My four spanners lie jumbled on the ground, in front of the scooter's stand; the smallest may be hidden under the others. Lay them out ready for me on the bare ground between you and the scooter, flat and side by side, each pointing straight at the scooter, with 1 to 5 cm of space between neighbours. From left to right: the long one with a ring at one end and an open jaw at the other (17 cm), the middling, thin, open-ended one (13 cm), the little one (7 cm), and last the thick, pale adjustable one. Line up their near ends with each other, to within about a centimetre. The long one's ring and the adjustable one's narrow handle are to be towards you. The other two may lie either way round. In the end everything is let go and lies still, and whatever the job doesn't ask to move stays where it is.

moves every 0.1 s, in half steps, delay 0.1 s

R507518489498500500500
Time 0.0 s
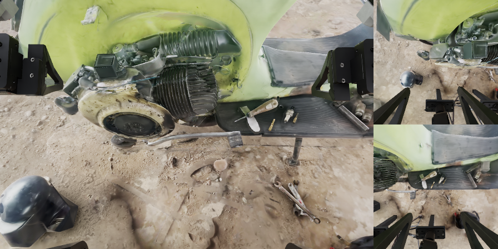C559 R564560306499591542600502498092 L435560307501590544600499501092

R514536479496500500500
R527566458494500500489
R532574448498496498489
R538588437498494498486
R540596439500490498491
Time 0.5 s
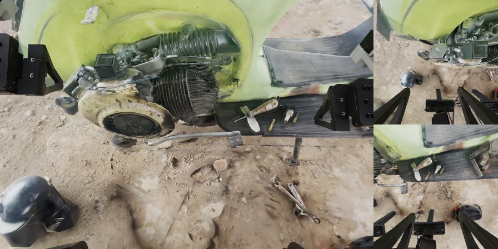C559 R569574297499595532600503493080 L435560307501590544600499501092

R544608443498488498487
R544612449498486496492
R545614457500484496489
R547614462502482494492
R550616472502484494489
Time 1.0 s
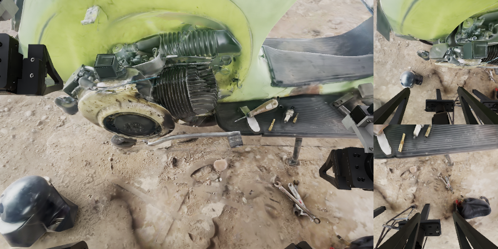C559 R579603280496598521599505491058 L435560307501590544600499501092

R551618478501484492493
R553624488500484494491
R557630490500486494494
R562630497499488490492
R566630499499488488494
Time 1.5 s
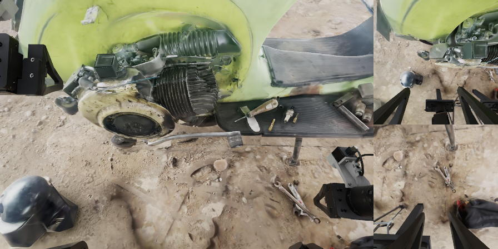C559 R586631273492599515599509494044 L435560307501590544600499501092

R567620505499490486494
R567612507499492484500
R559586510501494484500
R551568510501494484500
R537536507501496488500
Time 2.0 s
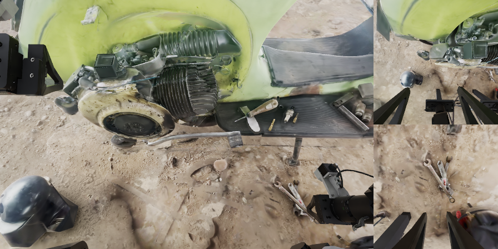C559 R594653273494599512600506497038 L435560307501590544600499501092

R522516504501496490500
R514502501500498494500
R508502497
R502502494
R499502492
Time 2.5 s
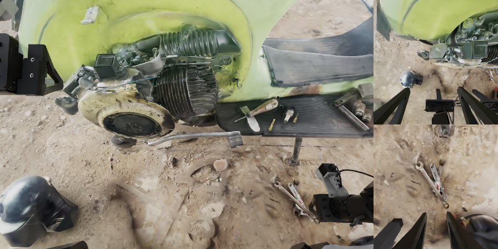C559 R597655274498599514600502498038 L435560307501590544600499501092

R498502494
R498502494
R498502496
R498502496
R498500498
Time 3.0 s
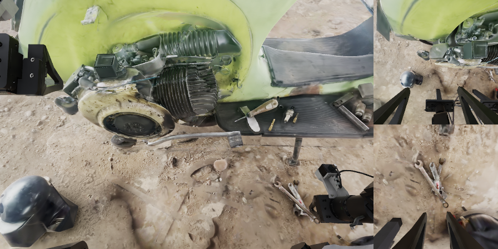C559 R597655274498599513600502499038 L435560307501590544600499501092

hold
hold
R500500500488478497500
R502500502475454492500
R504512502463428483500
R502524500452410477500
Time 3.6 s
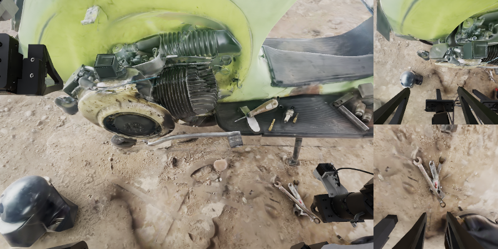C559 R598656274501600507599499510038 L435560307501590544600499501092

R501548490458422479500
R511564491468440480500
R522562498485464481500
R525554508495478482500
R523530516501488486500
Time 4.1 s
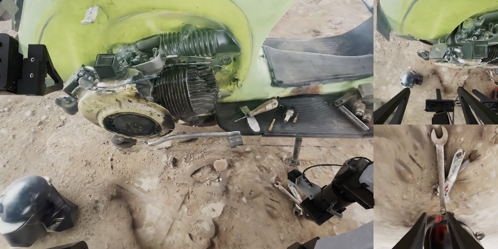C559 R596668272508599486587500550038 L435560307501590544600499501092

R519512517503494488500
R517502517505496490500
R513498515503496492500
R509500511504496494500
R507500510502496494500
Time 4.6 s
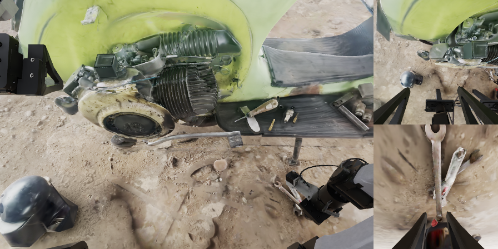C559 R598670273512598487586497551038 L435560307501590544600499501092

R505500508
R502500504
hold
hold
hold
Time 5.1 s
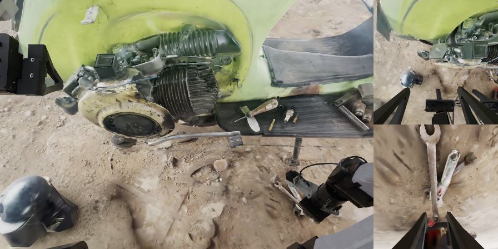C559 R599670274514598488585494553038 L435560307501590544600499501092

R496500498
R496500498
R496500498
R496500496
R496500496
R496500496
R496500496
R496500496
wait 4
R500508500498498502500
R498516500496496502500
R500522502494496504500
R504526506494496504500
R513520511
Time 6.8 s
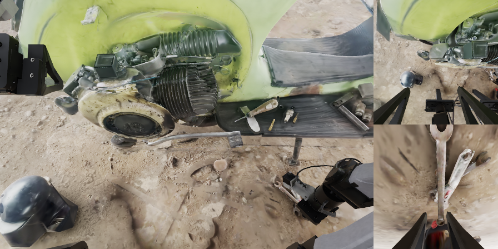C559 R597673273511598484584499554038 L435560307501590544600499501092

R511516509498498500500
R509512507
R511508509
R511506511
R513502511
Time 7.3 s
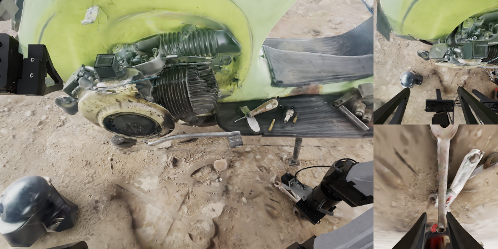C559 R597675273510598483584501554038 L435560307501590544600499501092

R511502509500498498495
R513502509502498498495
R511502509502500498492
R508502505500500500492
R504502504500500500492
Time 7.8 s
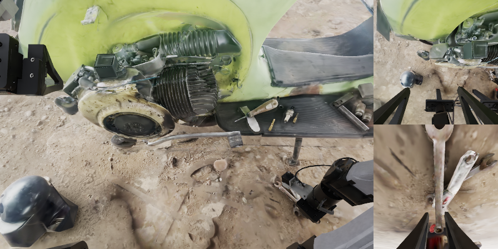C559 R598675274511598483584500554027 L435560307501590544600499501092

R502502502500500500492
R498500498500500500492
R498500496500500502492
R498500498500500500492
R498500498500500500493
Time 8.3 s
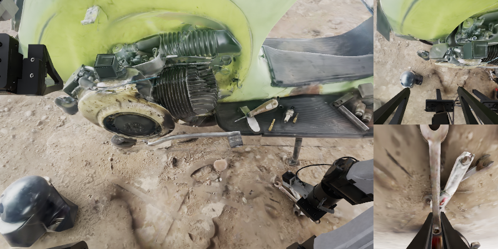C559 R598675274511598484584499554014 L435560307501590544600499501092

R498500498500500500494
R498500498500500500495
R498500498500500500495
R498492498500500500506
R498484498502500498500
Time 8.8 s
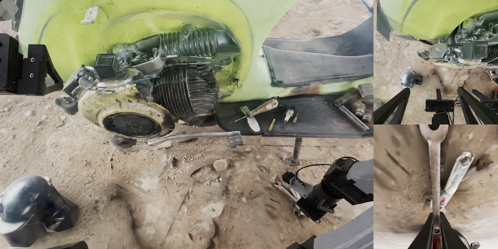C559 R598675274511598484584499554013 L435560307501590544600499501092

R498470498506500496500
R500454498507500491500
R509448507511500489500
R517450515513500487500
R513466511509500491500
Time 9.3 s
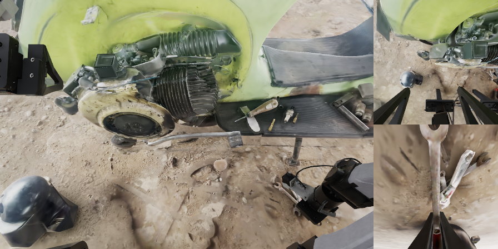C559 R597670273514598486584496554013 L435560307501590544600499501092

R509478507506500496500
R511486507
R511486509
R511486509504502496500
R511486509504502496500
R511486507
R506490506
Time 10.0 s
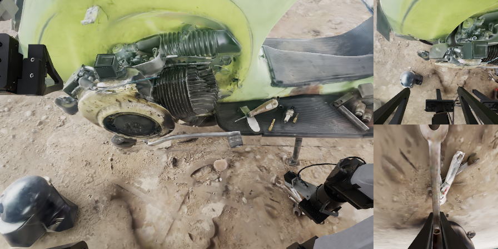C559 R598668274516598488583493555013 L435560307501590544600499501092

R502496502
hold
hold
hold
hold
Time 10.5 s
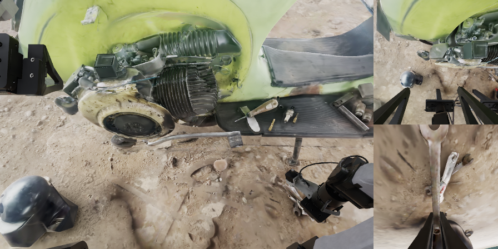C559 R598667274516598489583492555013 L435560307501590544600499501092

hold
hold
hold
hold
R476500500502506502500
R450500500504510504500
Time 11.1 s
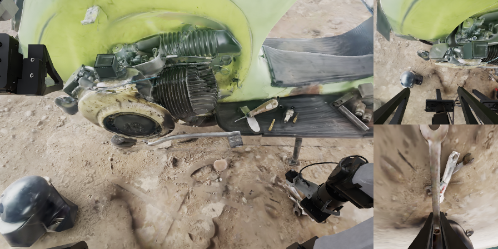C559 R598667274516598489584492553013 L435560307501590544600499501092

R406500497505518510500
R373500495507524512500
R358500498511532513500
R352502499513538515500
R352502501517544517500
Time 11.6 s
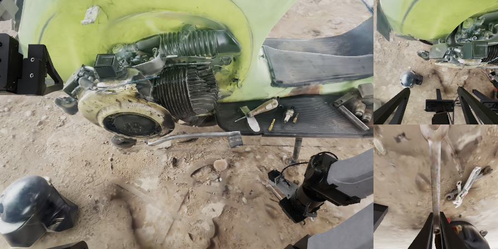C559 R576666273512598487589496546013 L435560307501590544600499501092

R352502505519546517500
R352502507521550516500
R352502511523552516500
R351502513523554518500
R350502511522556520500
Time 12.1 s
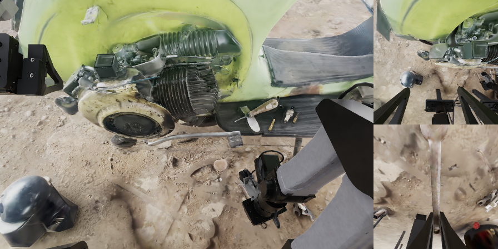C559 R549666272506600493595496532013 L435560307501590544600499501092

R352504511522558520500
R352506509520558521500
R367526514517552519500
R381548513513548519500
R416562506507538514500
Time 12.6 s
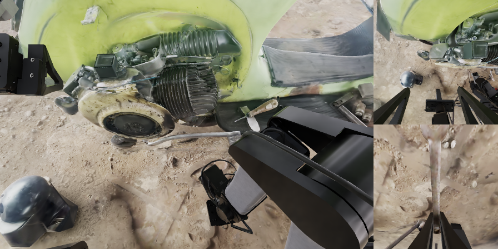C559 R523669272500600503599500511013 L435560307501590544600499501092

R440562504507530512500
R461550511507520510500
R473540512505512508500
R481530511504506506500
R486526507
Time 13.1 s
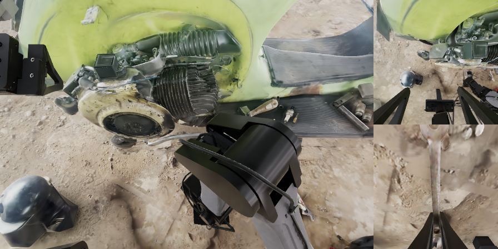C559 R516678273499600504600501498013 L435560307501590544600499501092

R492520501500500504500
R494518498
R494514498
R496512496
R496510496
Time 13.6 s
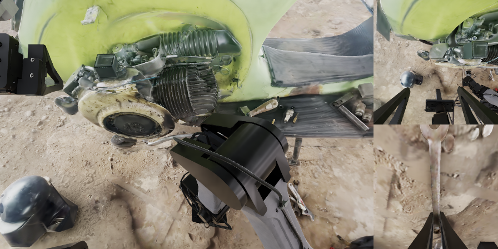C559 R516680273499600504600501497013 L435560307501590544600499501092

R496510496
R496510496
R496508496
R496504496
R496502496
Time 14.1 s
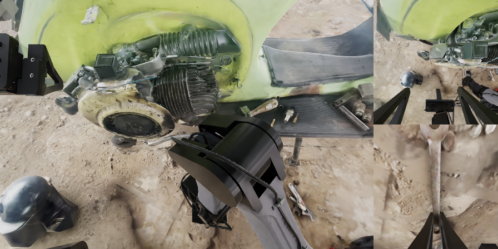C559 R516681273499600504600502497013 L435560307501590544600499501092

R498500494
R502500494
R504500494
R504500496
R504500496
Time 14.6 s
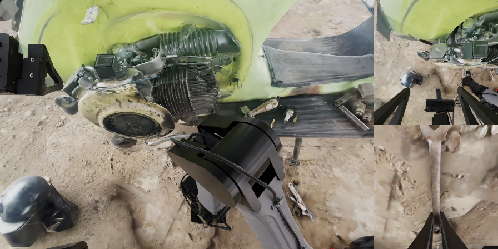C559 R515681273497600505600503498013 L435560307501590544600499501092

hold
hold
R502500500500500498515
R502500500500500498515
R502500500500500498509
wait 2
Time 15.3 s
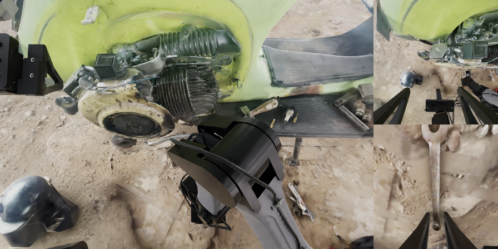C559 R515681273497600505600503498027 L435560307501590544600499501092

hold
R504486498502500502500
R504472498504500504500
R522458502504514504500
R533446518506528506500
R568450525504566506500
R604460522500598502500
R625476513496620500508
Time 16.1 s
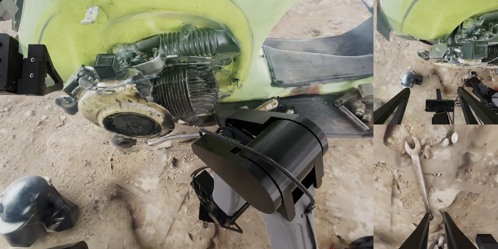C559 R526673274496600507596505472027 L435560307501590544600499501092

R623486513496630502508
R618492519498634504508
R616492526502636506505
R616492526504636506507
R616494524504636506505
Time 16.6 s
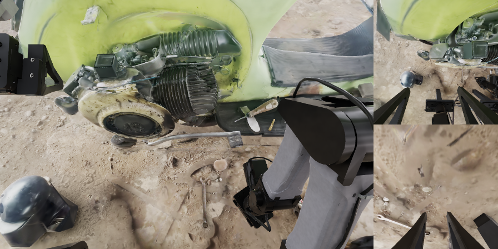C559 R553673275501600504535503407041 L435560307501590544600499501092

R614494522504634506506
R616494526504636506500
R616492520505636508507
R615494512503638510505
R611496506501636510506
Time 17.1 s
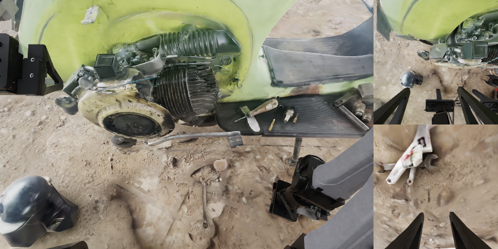C559 R579672279506600507448509415052 L435560307501590544600499501092

R606500502501634512500
R582508494499610512500
R561514488497586514500
R525512484495554514500
R503506486495530512500
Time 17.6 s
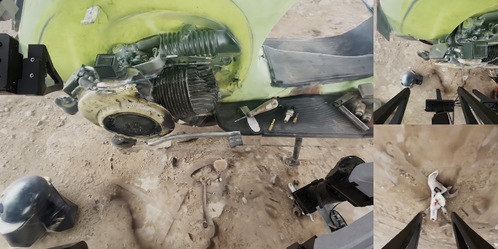C559 R599674282509599506407511464055 L435560307501590544600499501092

R491502487495516510500
R489502489497510508500
R491502491497506508500
R493502490496506506500
R495500492498504506500
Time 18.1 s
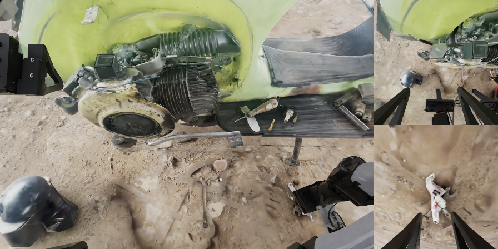C559 R597674281507600505405508469055 L435560307501590544600499501092

R498500496
hold
hold
hold
hold
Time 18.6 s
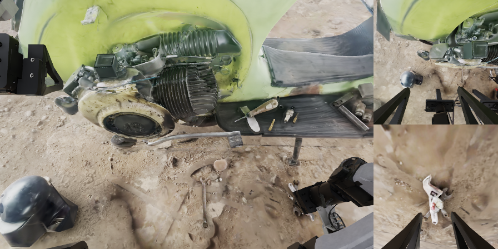C559 R597674280505600504405506471055 L435560307501590544600499501092

hold
R502506498495500514500
R502512498490500531500
R502518496490500529500
R487518491492496523500
R471518482491492519500
R475520484493492515500
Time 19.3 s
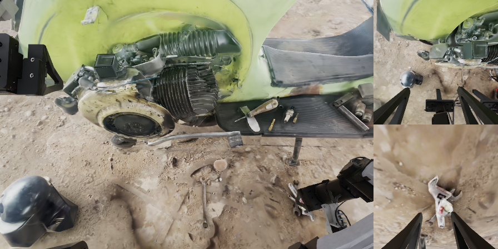C559 R599677280493600500404493474055 L435560307501590544600499501092

R487516493497494508500
R492512499498494506500
R494508498498494504500
R494506498498494504500
R494504496498494502500
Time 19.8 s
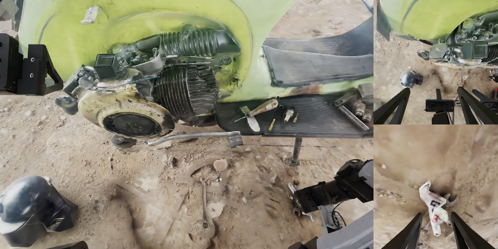C559 R598680280489599499404490474055 L435560307501590544600499501092

R492502495498494502500
R492502497498494502495
R494500494498494502495
R494500494498494502492
R494500494498494502492
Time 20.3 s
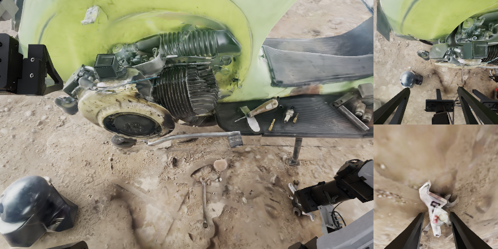C559 R598680280489599499404489473048 L435560307501590544600499501092

R494500496498496502492
R496500496498498502492
R498500496500498500492
R500500498500500500492
R500500500500500500492
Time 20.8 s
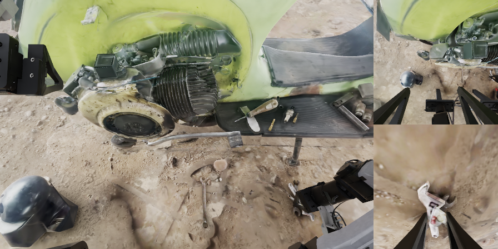C559 R598680280488599498405488472034 L435560307501590544600499501092

R500500500500500500492
R500500500500500500492
R500500500500500500495
R500500500500500500495
R500496500500500498506
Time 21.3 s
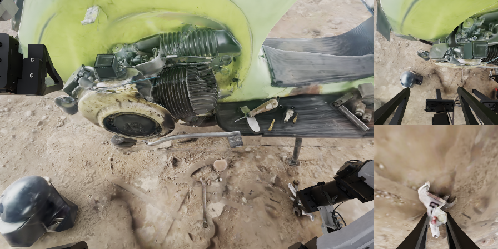C559 R598680280488599498405488472031 L435560307501590544600499501092

R500490500
R500480498504500496500
R500470498504500496500
R502464502506500494500
R511462509507500491500
R519466517507500489500
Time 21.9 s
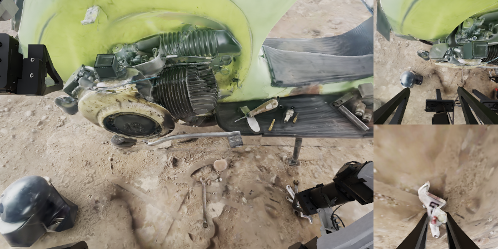C559 R595678278487599497405487471031 L435560307501590544600499501092

R517472515507500491500
R515478511506502494500
R513480509506502494500
R513480511506500494500
R513480513506500494500
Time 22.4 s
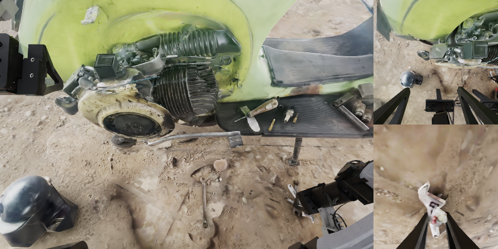C559 R596677278488599498405488471031 L435560307501590544600499501092

R515484513506500494500
R511490507
R504498502
hold
hold
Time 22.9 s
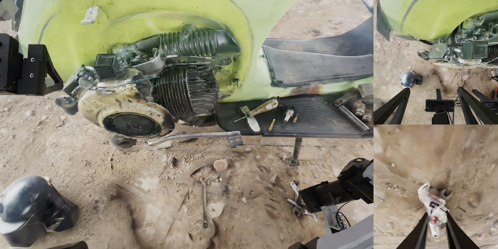C559 R597675279491600500405492471031 L435560307501590544600499501092

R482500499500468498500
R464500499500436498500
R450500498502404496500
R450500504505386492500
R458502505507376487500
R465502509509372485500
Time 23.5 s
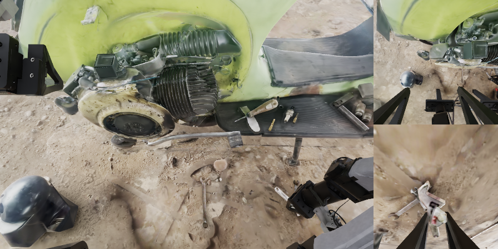C559 R585674277488599495432488428031 L435560307501590544600499501092

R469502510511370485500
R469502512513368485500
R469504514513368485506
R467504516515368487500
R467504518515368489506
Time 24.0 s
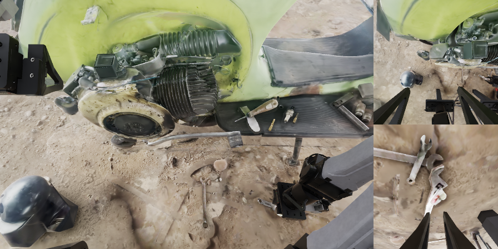C559 R572674275492599492507493400025 L435560307501590544600499501092

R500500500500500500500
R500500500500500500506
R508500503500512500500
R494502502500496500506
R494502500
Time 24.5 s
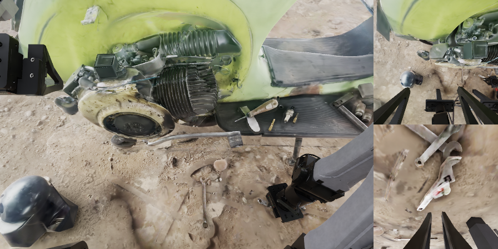C559 R570674275492599493521494402019 L435560307501590544600499501092

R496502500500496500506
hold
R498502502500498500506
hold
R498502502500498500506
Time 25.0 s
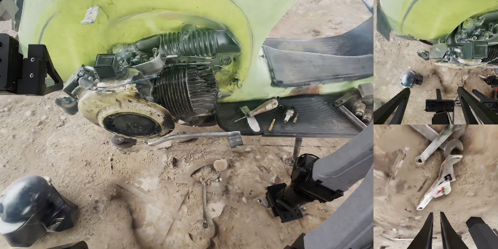C559 R570674275492599492522494403013 L435560307501590544600499501092

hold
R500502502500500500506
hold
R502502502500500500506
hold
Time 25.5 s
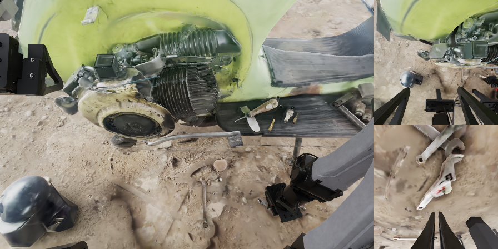C559 R569674275492599492523494403008 L435560307501590544600499501092

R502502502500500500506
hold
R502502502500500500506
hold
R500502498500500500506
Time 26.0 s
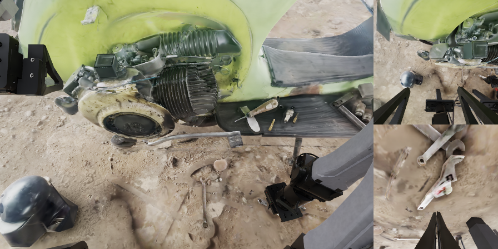C559 R570674275493599493523495403002 L435560307501590544600499501092

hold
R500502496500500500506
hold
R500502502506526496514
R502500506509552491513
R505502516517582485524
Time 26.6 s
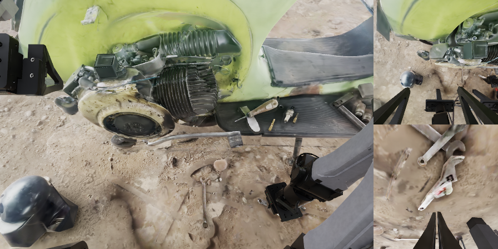C559 R570674275493600494517495402013 L435560307501590544600499501092

R510502523520604478517
R515506535520600474517
R519510543518590475509
R523510536514564479505
R524504522511544483500
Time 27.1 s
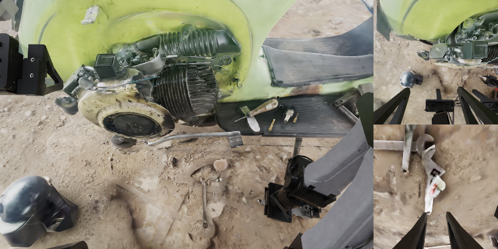C559 R568676277501600501468502405038 L435560307501590544600499501092

R523500518507526485500
R519498515505516488500
R517498511503510490500
R515498511503508490500
R513498509503506492500
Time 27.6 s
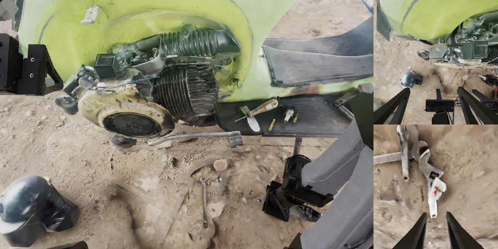C559 R570676278505600503459505409038 L435560307501590544600499501092

R509498507502504494500
R506500504
hold
hold
hold
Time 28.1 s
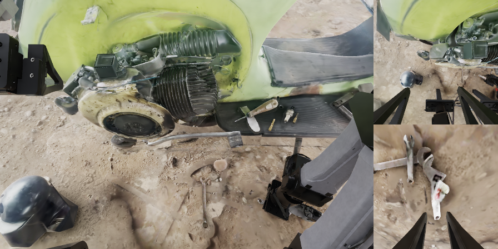C559 R571676279508600504457507410038 L435560307501590544600499501092

hold
R496510500498498504500
R494520502497498508500
R494526500495498508500
R494526498495498508500
R492522497497498508500
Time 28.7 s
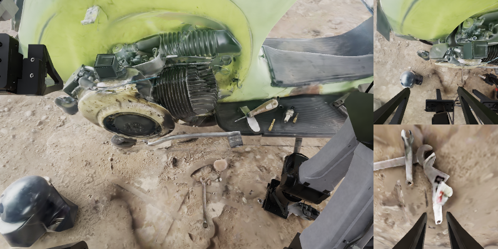C559 R572679280507600502457505410038 L435560307501590544600499501092

R492518495497498508500
R492512497498498506500
R492508499500498506500
R492504499500498506500
R492504499500498506500
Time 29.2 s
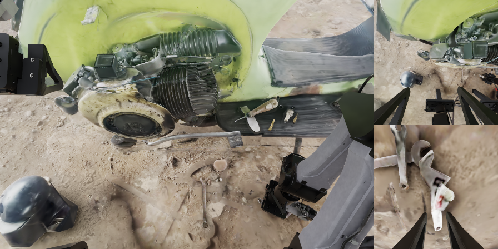C559 R571681279507600500457503410038 L435560307501590544600499501092

R492504499500498506495
R492502497500498506495
R492502497500498506492
R494500498500498506492
R494500498500498504492
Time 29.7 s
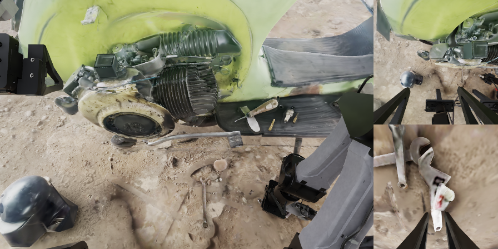C559 R571682280505600500457503410027 L435560307501590544600499501092

R496500496498500502492
R498500496498500502492
R500500496498500502492
R500500496498500500492
R500500496498500500495
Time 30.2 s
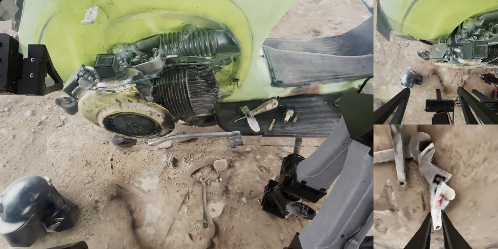C559 R571682280504600501458503409020 L435560307501590544600499501092

R500500496498502500495
R500494496500502500506
R500490496
R500480496504500498500
R500470500506500498500
R500464502508502495500
R505464508510502495500
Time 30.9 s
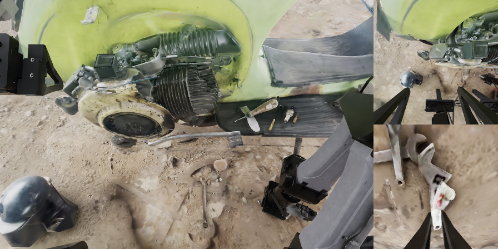C559 R570679279504600502458503409020 L435560307501590544600499501092

R505474508508502495500
R504482504
R502488504
R504488506
R504488506
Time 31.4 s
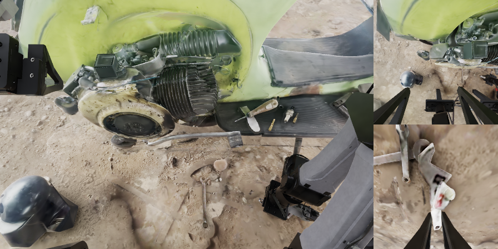C559 R570678279505600504458505409020 L435560307501590544600499501092

R504488506
R504490506
R502494504
hold
hold
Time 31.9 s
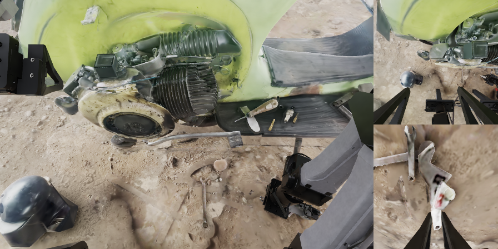C559 R571676280506600506458508410020 L435560307501590544600499501092

hold
hold
hold
hold
R491500493498470500500
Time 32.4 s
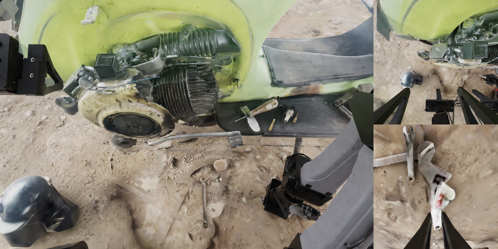C559 R570676280506600505457507410020 L435560307501590544600499501092

R483500487498440500500
R473500482498410500500
R467500488500388500500
R466500500504376500500
R467500510508372501500
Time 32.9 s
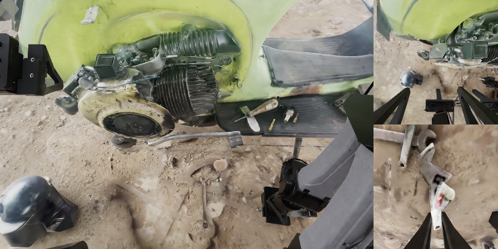C559 R566676274503600500494501400020 L435560307501590544600499501092

R467502510510370501500
R467502508508370501500
R464502507508368501500
R462504505508368501500
R458506499508368501500
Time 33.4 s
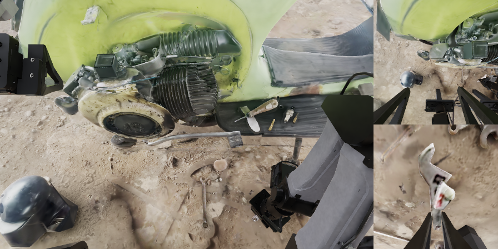C559 R559675271501600500570500428020 L435560307501590544600499501092

R454506495508370503500
R447510490506388504500
R445512488508408503500
R460520499506440504500
R477526508504468506500
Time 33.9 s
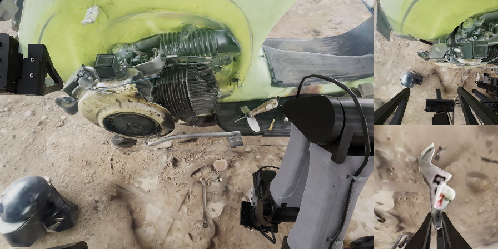C559 R550676266500600498599499486020 L435560307501590544600499501092

R487528519504486506500
R490526527506490506500
R490522525506492506500
R491518521506492506500
R491514517504492506500
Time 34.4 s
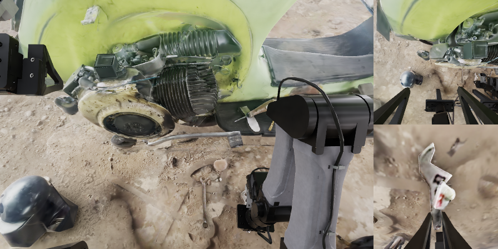C559 R550679267501600497599499489020 L435560307501590544600499501092

R491512515506494506500
R491510515506494506500
R491510513504494506500
R491510513504494506500
R493508513504494504500
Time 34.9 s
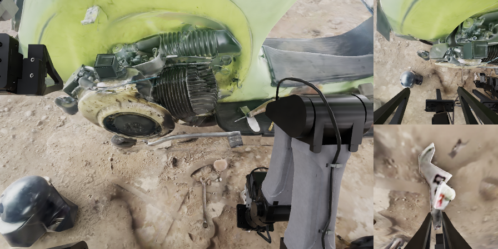C559 R549680267500600497599499490020 L435560307501590544600499501092

R495504510504496504500
R496502506
R496502504
hold
hold
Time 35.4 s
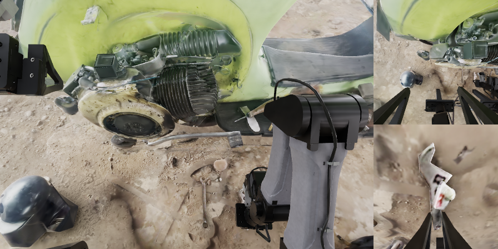C559 R549681269499600499600501492020 L435560307501590544600499501092

hold
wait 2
R500500498500500500515
R500500498500500500515
R500500498500500500510
hold
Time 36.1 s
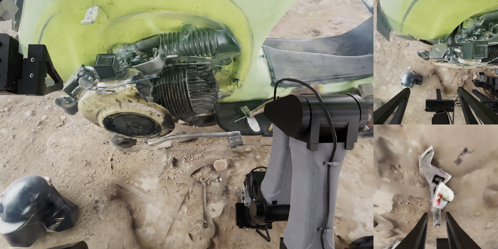C559 R549681269499600500600501492034 L435560307501590544600499501092

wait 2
R500480496504500500500
R500460498510500499500
R523456508508488499500
R546464527508476499500
R583478540500448496500
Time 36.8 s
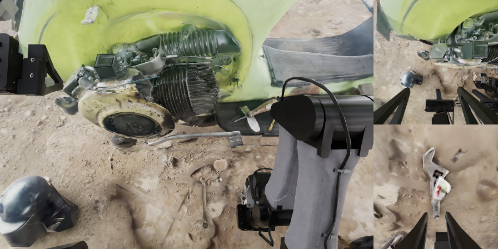C559 R551676271499600505600502494034 L435560307501590544600499501092

R605486534491416493500
R615490534487384491500
R619492531487364491500
R610494522483362491500
R608496520483366491500
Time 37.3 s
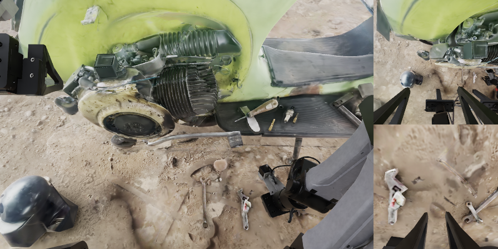C559 R575675282503600506590495543034 L435560307501590544600499501092

R587498516485392493500
R562506503486418497500
R523510482482446503500
R500508474482468505500
R492502475486482505500
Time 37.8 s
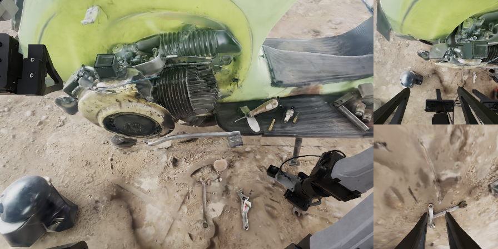C559 R589676287506600506560492579034 L435560307501590544600499501092

R494502476488492503500
R495500480490496503500
R497500480490498503500
R497500482492500503500
R499500488494500502500
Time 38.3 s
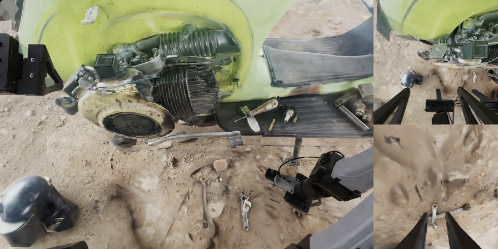C559 R587676285503600503557495582034 L435560307501590544600499501092

R502500496
hold
hold
hold
hold
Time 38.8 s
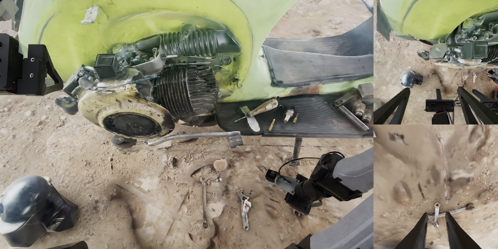C559 R588676285503600502557497582034 L435560307501590544600499501092

R502510502496508498500
R502520504494516496500
R502526502492516497500
R498528500492512499500
R496522502496508500500
R496518502498506500500
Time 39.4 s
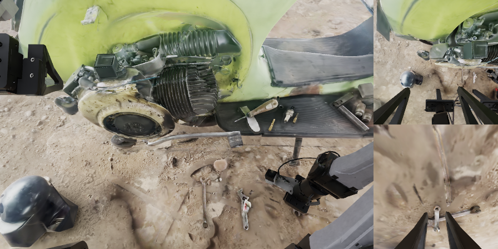C559 R589680284504600497561500579034 L435560307501590544600499501092

R496512502
R496510504
R498506506
R499504508
R499504508502504500495
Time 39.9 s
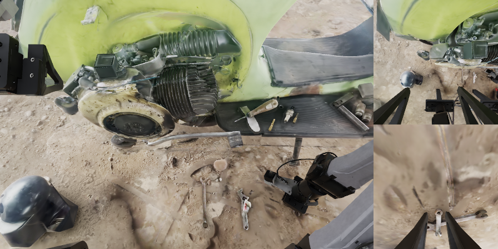C559 R588682284503600495562502579034 L435560307501590544600499501092

R499504508502504500495
R498502506502504500492
R498502504502502500492
R498500504502500500492
R500500504500500500492
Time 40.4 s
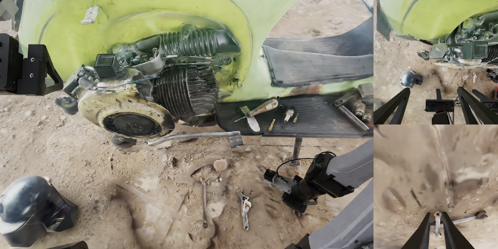C559 R588682284503600496563502578021 L435560307501590544600499501092

R500500502500500500492
R500500502500500500492
R500500500500500500493
R500500500500500500494
R500500500500500500495
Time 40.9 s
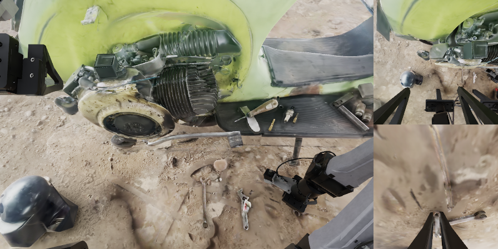C559 R588682285503600496563501578014 L435560307501590544600499501092

R500500500500500500506
R500494500
R500490500502500498500
R500480500504500498500
R500470500506500496500
R502464502508500493500
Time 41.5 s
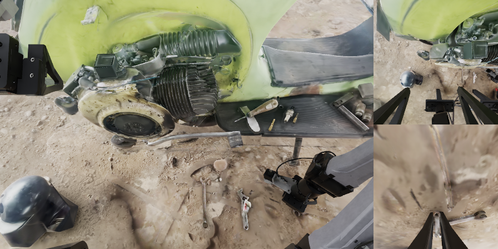C559 R588682284503600496563502578014 L435560307501590544600499501092

R507460510510500493500
R511468515510500493500
R511476515508500493500
R507482510506500496500
R507484508506500496500
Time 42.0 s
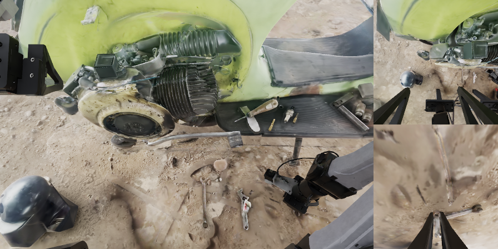C559 R587679284504600497563500578014 L435560307501590544600499501092

R507484508506500496500
R507484510506500496500
R509486511506500496500
R509490509
R504496504
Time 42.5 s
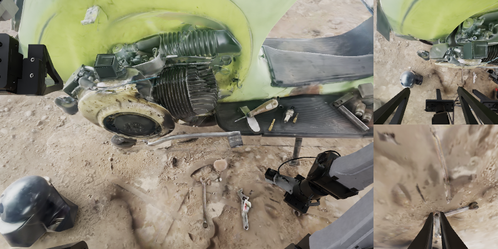C559 R588677285506600499563497578014 L435560307501590544600499501092

hold
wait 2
R478496496500508500500
R453492491500516502500
R418490480500536504500
R398492471500554506500
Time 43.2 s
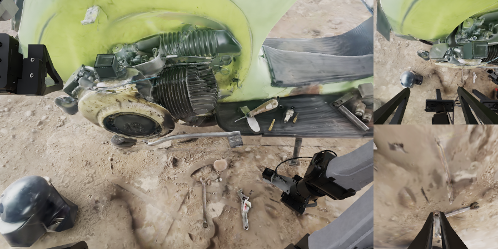C559 R581676283505600498566498575014 L435560307501590544600499501092

R387496464502570506500
R385500464504582506500
R386500470506592506500
R384500482511600507500
R382502509513604509500
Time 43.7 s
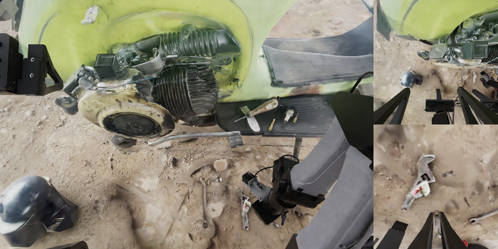C559 R557675273502600495589500545014 L435560307501590544600499501092

R380506531513608511500
R400514533511590509500
R420522524507574510500
R455530509498552506500
R480536495492536503500
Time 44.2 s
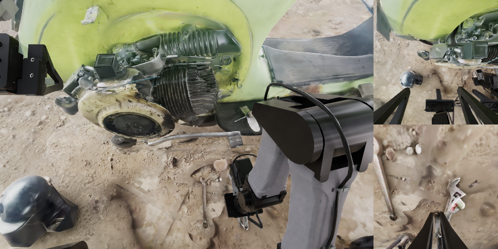C559 R539676277499600503600501505014 L435560307501590544600499501092

R494532494490522503500
R496528496492512503500
R496522496494506502500
R498520494494504502500
R497516492494502502500
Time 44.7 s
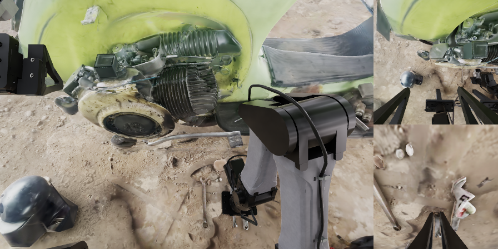C559 R539679278499600501600501496014 L435560307501590544600499501092

R497514492494502502500
R497512492
R497512492
R497512492494502502500
R497510492
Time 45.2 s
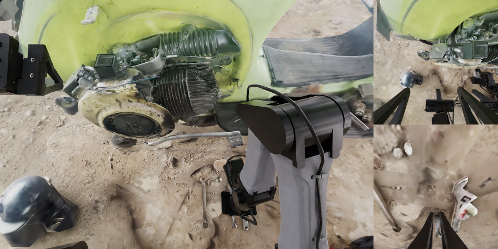C559 R539680277499600499600501496014 L435560307501590544600499501092

R498504496
hold
hold
hold
hold
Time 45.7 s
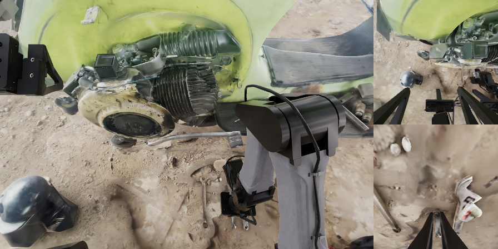C559 R538681277498600498600502496014 L435560307501590544600499501092

R502500498500500498515
R502500498500500498515
R502500498500500498509
hold
hold
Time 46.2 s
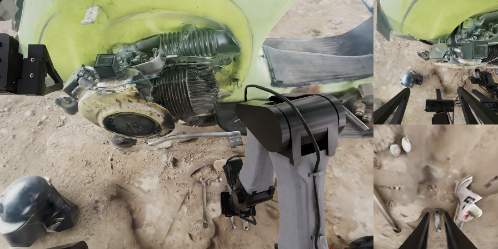C559 R538681277498600498600502495028 L435560307501590544600499501092

hold
R502482498504500502500
R502462498510500503500
R520458505510500503500
R539462515510502501500
R574476521508504499500
R597482511504502498500
R615484504502498496500
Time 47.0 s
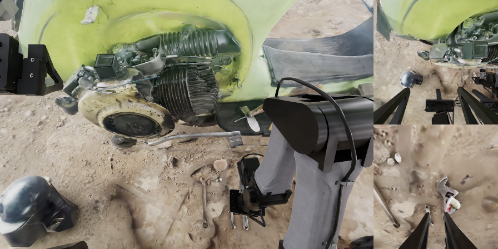C559 R546676278497600503599503487028 L435560307501590544600499501092

R617488508502492496500
R617490509502490496500
R617490511500488494500
R619490513502488494500
R619490509500488496500
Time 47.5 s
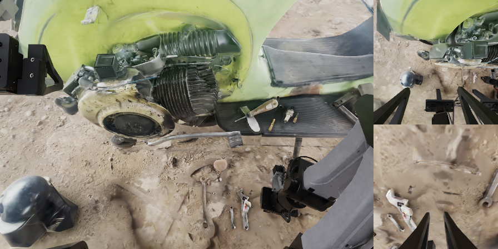C559 R574676280500600505597501475028 L435560307501590544600499501092

R615492504498490496505
R604494502496490498505
R578500496494488500500
R553506488492488503500
R519510483490488507500
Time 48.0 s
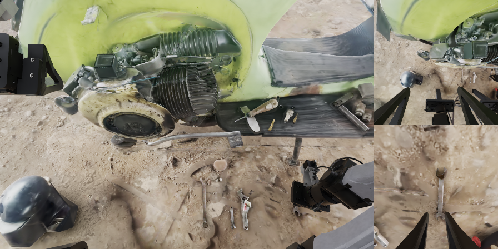C559 R597675284506600508596497472032 L435560307501590544600499501092

R499506480490490507500
R493502484492490507500
R493502488494492504500
R495500490494494502500
R497500492494494502500
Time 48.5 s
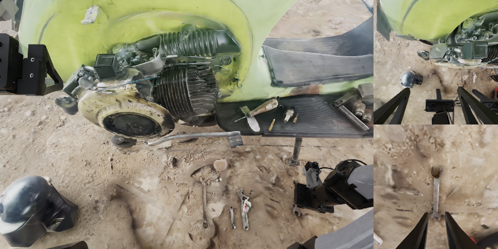C559 R597676282503600506597498475032 L435560307501590544600499501092

R498500494496496502500
R500500496
R500500496
hold
hold
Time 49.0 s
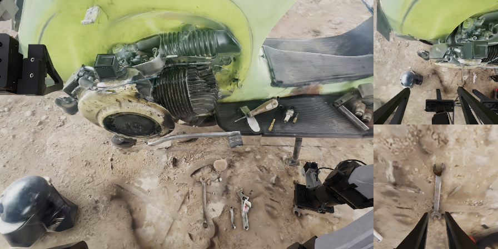C559 R596676281502600504597499477032 L435560307501590544600499501092

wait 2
R502510502498508500500
R502520502496514502500
R502526502496514502500
R500526500496512504500
R500520498496510502500
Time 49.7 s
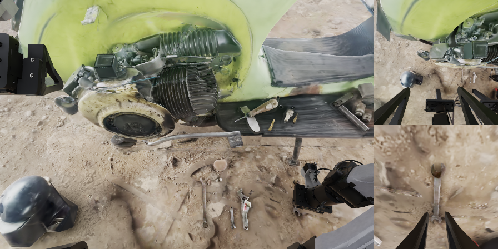C559 R596679281500600502597501474032 L435560307501590544600499501092

R502518502496508500500
R500512500498506500500
R500508500498506500500
R500504498
hold
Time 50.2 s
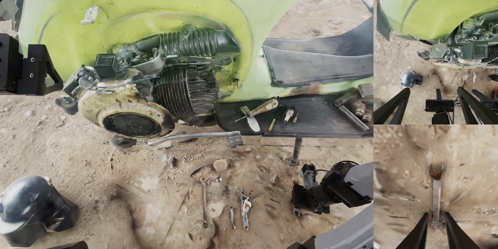C559 R596682281499600501596502473032 L435560307501590544600499501092

R500502500498506500495
R500502500498504500495
R500502498498504500492
R498502496498504500492
R498500496500502500492
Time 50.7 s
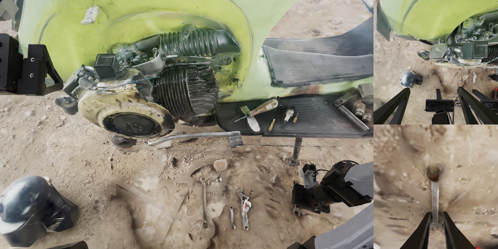C559 R597682282499600501596501471022 L435560307501590544600499501092

R498500496500500500492
R496500498500500500492
R496500498500500500493
R496500498500500500494
R496500498500500500495
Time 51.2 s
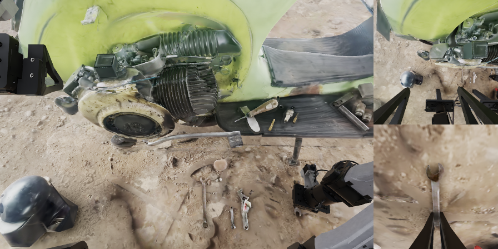C559 R597682282499600501595501470011 L435560307501590544600499501092

R496500498500498500495
R496500498500498500495
R496496498500500500506
R498490498502500498500
R500480500
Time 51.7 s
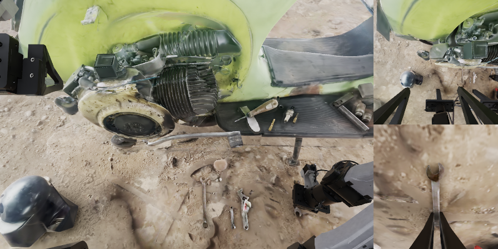C559 R597682282499600501595501470011 L435560307501590544600499501092

R500470500506498496500
R507464508508498493500
R517460517509498489500
R528466526511500489500
R524472522509500491500
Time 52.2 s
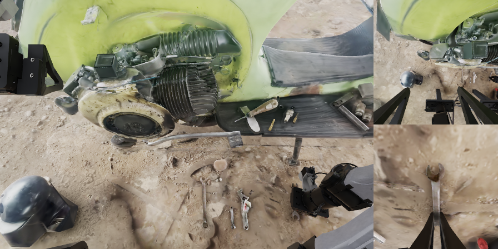C559 R594679279499600501595501470011 L435560307501590544600499501092

R522480520507500491500
R519480519508500493500
R521480518508500493500
R522480520508500493500
R517484519506498494500
R511492511
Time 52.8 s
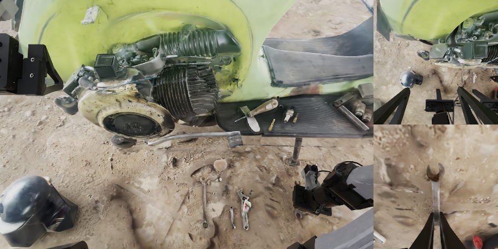C559 R596677280501600503596500470011 L435560307501590544600499501092

R504498506
R504498504
R504498504
R504498504
R504498504
R504498504
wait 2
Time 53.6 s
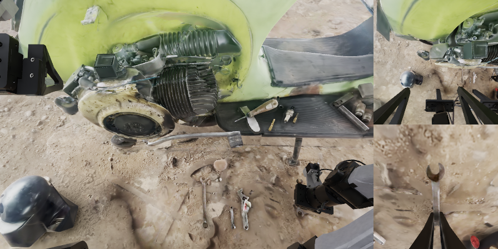C559 R597676281502600504595499470011 L435560307501590544600499501092

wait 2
R478498498
R455494493500496500500
R417492486500494502500
R395494484500494502500
R387498488504494500500
R387500492506496500500
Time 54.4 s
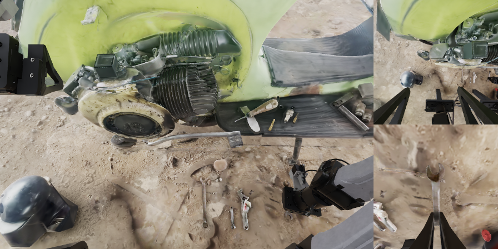C559 R579675277498600500598502480011 L435560307501590544600499501092

R389500496508498497500
R392500500510500497500
R390500502512502499500
R390500502512506501500
R385502494510508503500
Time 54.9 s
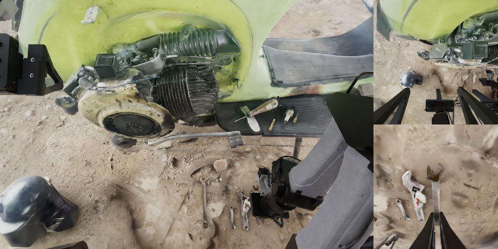C559 R555674275498600499600502496011 L435560307501590544600499501092

R381502491508510503500
R385508486506512506500
R393512484502516506500
R417518486500520506500
R435524487498522504500
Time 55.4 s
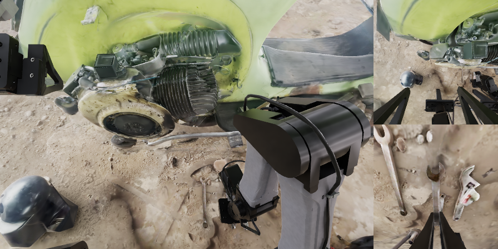C559 R531674274496600504600504505011 L435560307501590544600499501092

R469532482494522500500
R493534480492518497500
R505532486492516497500
R505528490494512498500
R503524490496508498500
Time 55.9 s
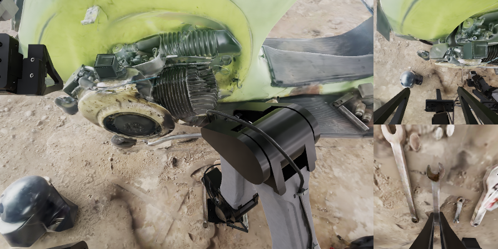C559 R527679273497600501600503499011 L435560307501590544600499501092

R505520488496508498500
R505516488496508500500
R505512488498506500500
R505512488498506500500
R505512488498506500500
R505512488498506500500
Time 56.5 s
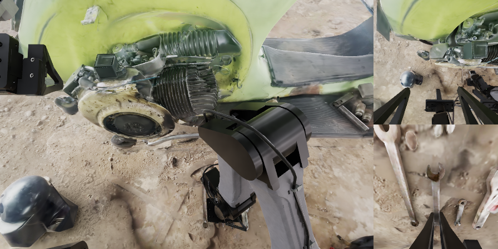C559 R527680273498600500600502498011 L435560307501590544600499501092

R505508490
R500504496
hold
R500502496
R502500494
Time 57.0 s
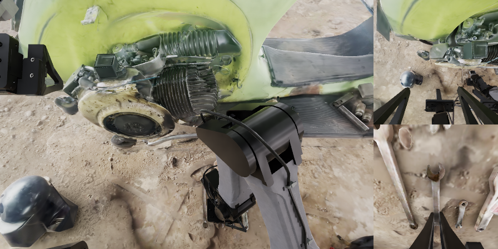C559 R527681273498600501600502495011 L435560307501590544600499501092

R502500494
R502500494
R502500494
R502500494
R502500496
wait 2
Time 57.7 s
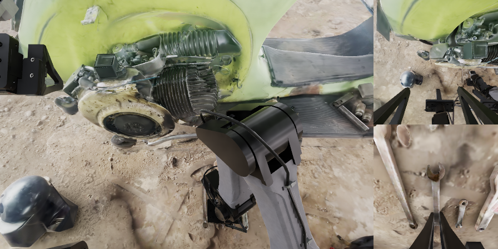C559 R527681272497600500600503495011 L435560307501590544600499501092

hold
R500500498498498500515
R500500498498498500515
R500500498498498498509
hold
hold
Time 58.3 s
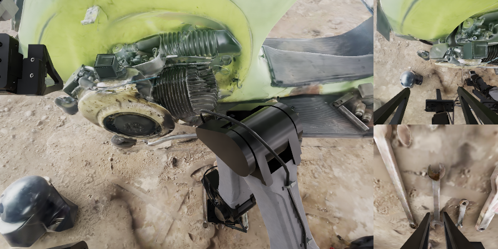C559 R527681272497600500600503495025 L435560307501590544600499501092

hold
R504482500502500502500
R504466498506500504500
R504448496506500504500
R504438496506500504500
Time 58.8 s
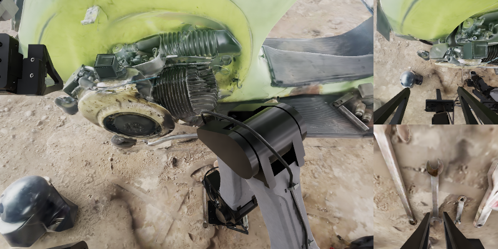C559 R528678270497600501600503495025 L435560307501590544600499501092

R508422495506500502511
R517408485504500498511
R529398484504498494527
R537398483501496488522
R543420481499496484523
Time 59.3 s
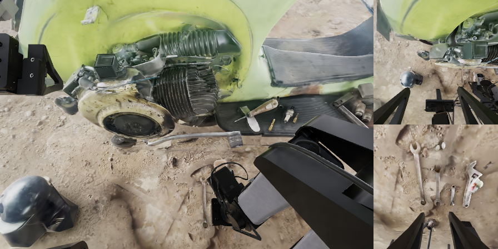C559 R527659272491599510600509497057 L435560307501590544600499501092

R548440476495496480513
R544468477493498480507
R535484485495500484500
R522490500499500488500
R513492511504500494500
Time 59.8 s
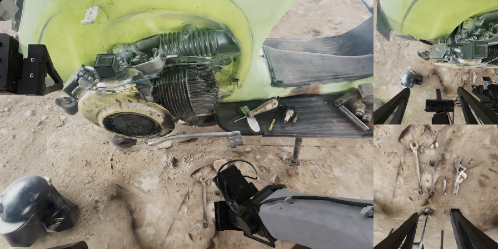C559 R532653267497600504600503499070 L435560307501590544600499501092

R507490518506500496500
R506490522508500495500
R501490520508500497500
R499494516508500499500
R501496508
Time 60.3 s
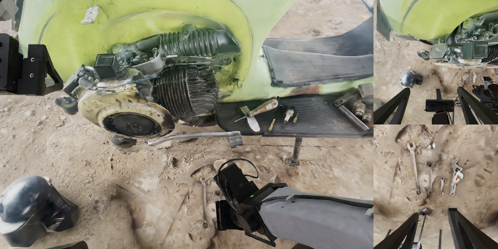C559 R532652268499600506600501499070 L435560307501590544600499501092

R500500504
hold
hold
hold
hold
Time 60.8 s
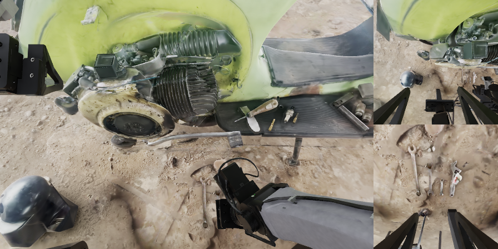C559 R533651269499600507600501499070 L435560307501590544600499501092

hold
hold
hold
hold
hold
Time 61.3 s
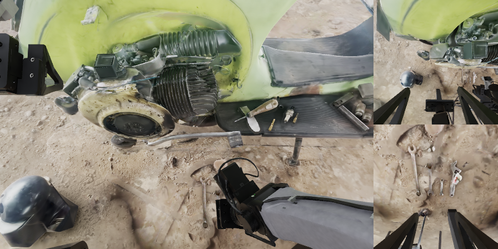C559 R533651269499600507600501499070 L435560307501590544600499501092

hold
hold
hold
hold
hold
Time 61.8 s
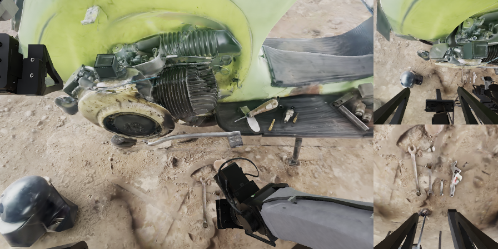C559 R533651269499600507600501499070 L435560307501590544600499501092

done
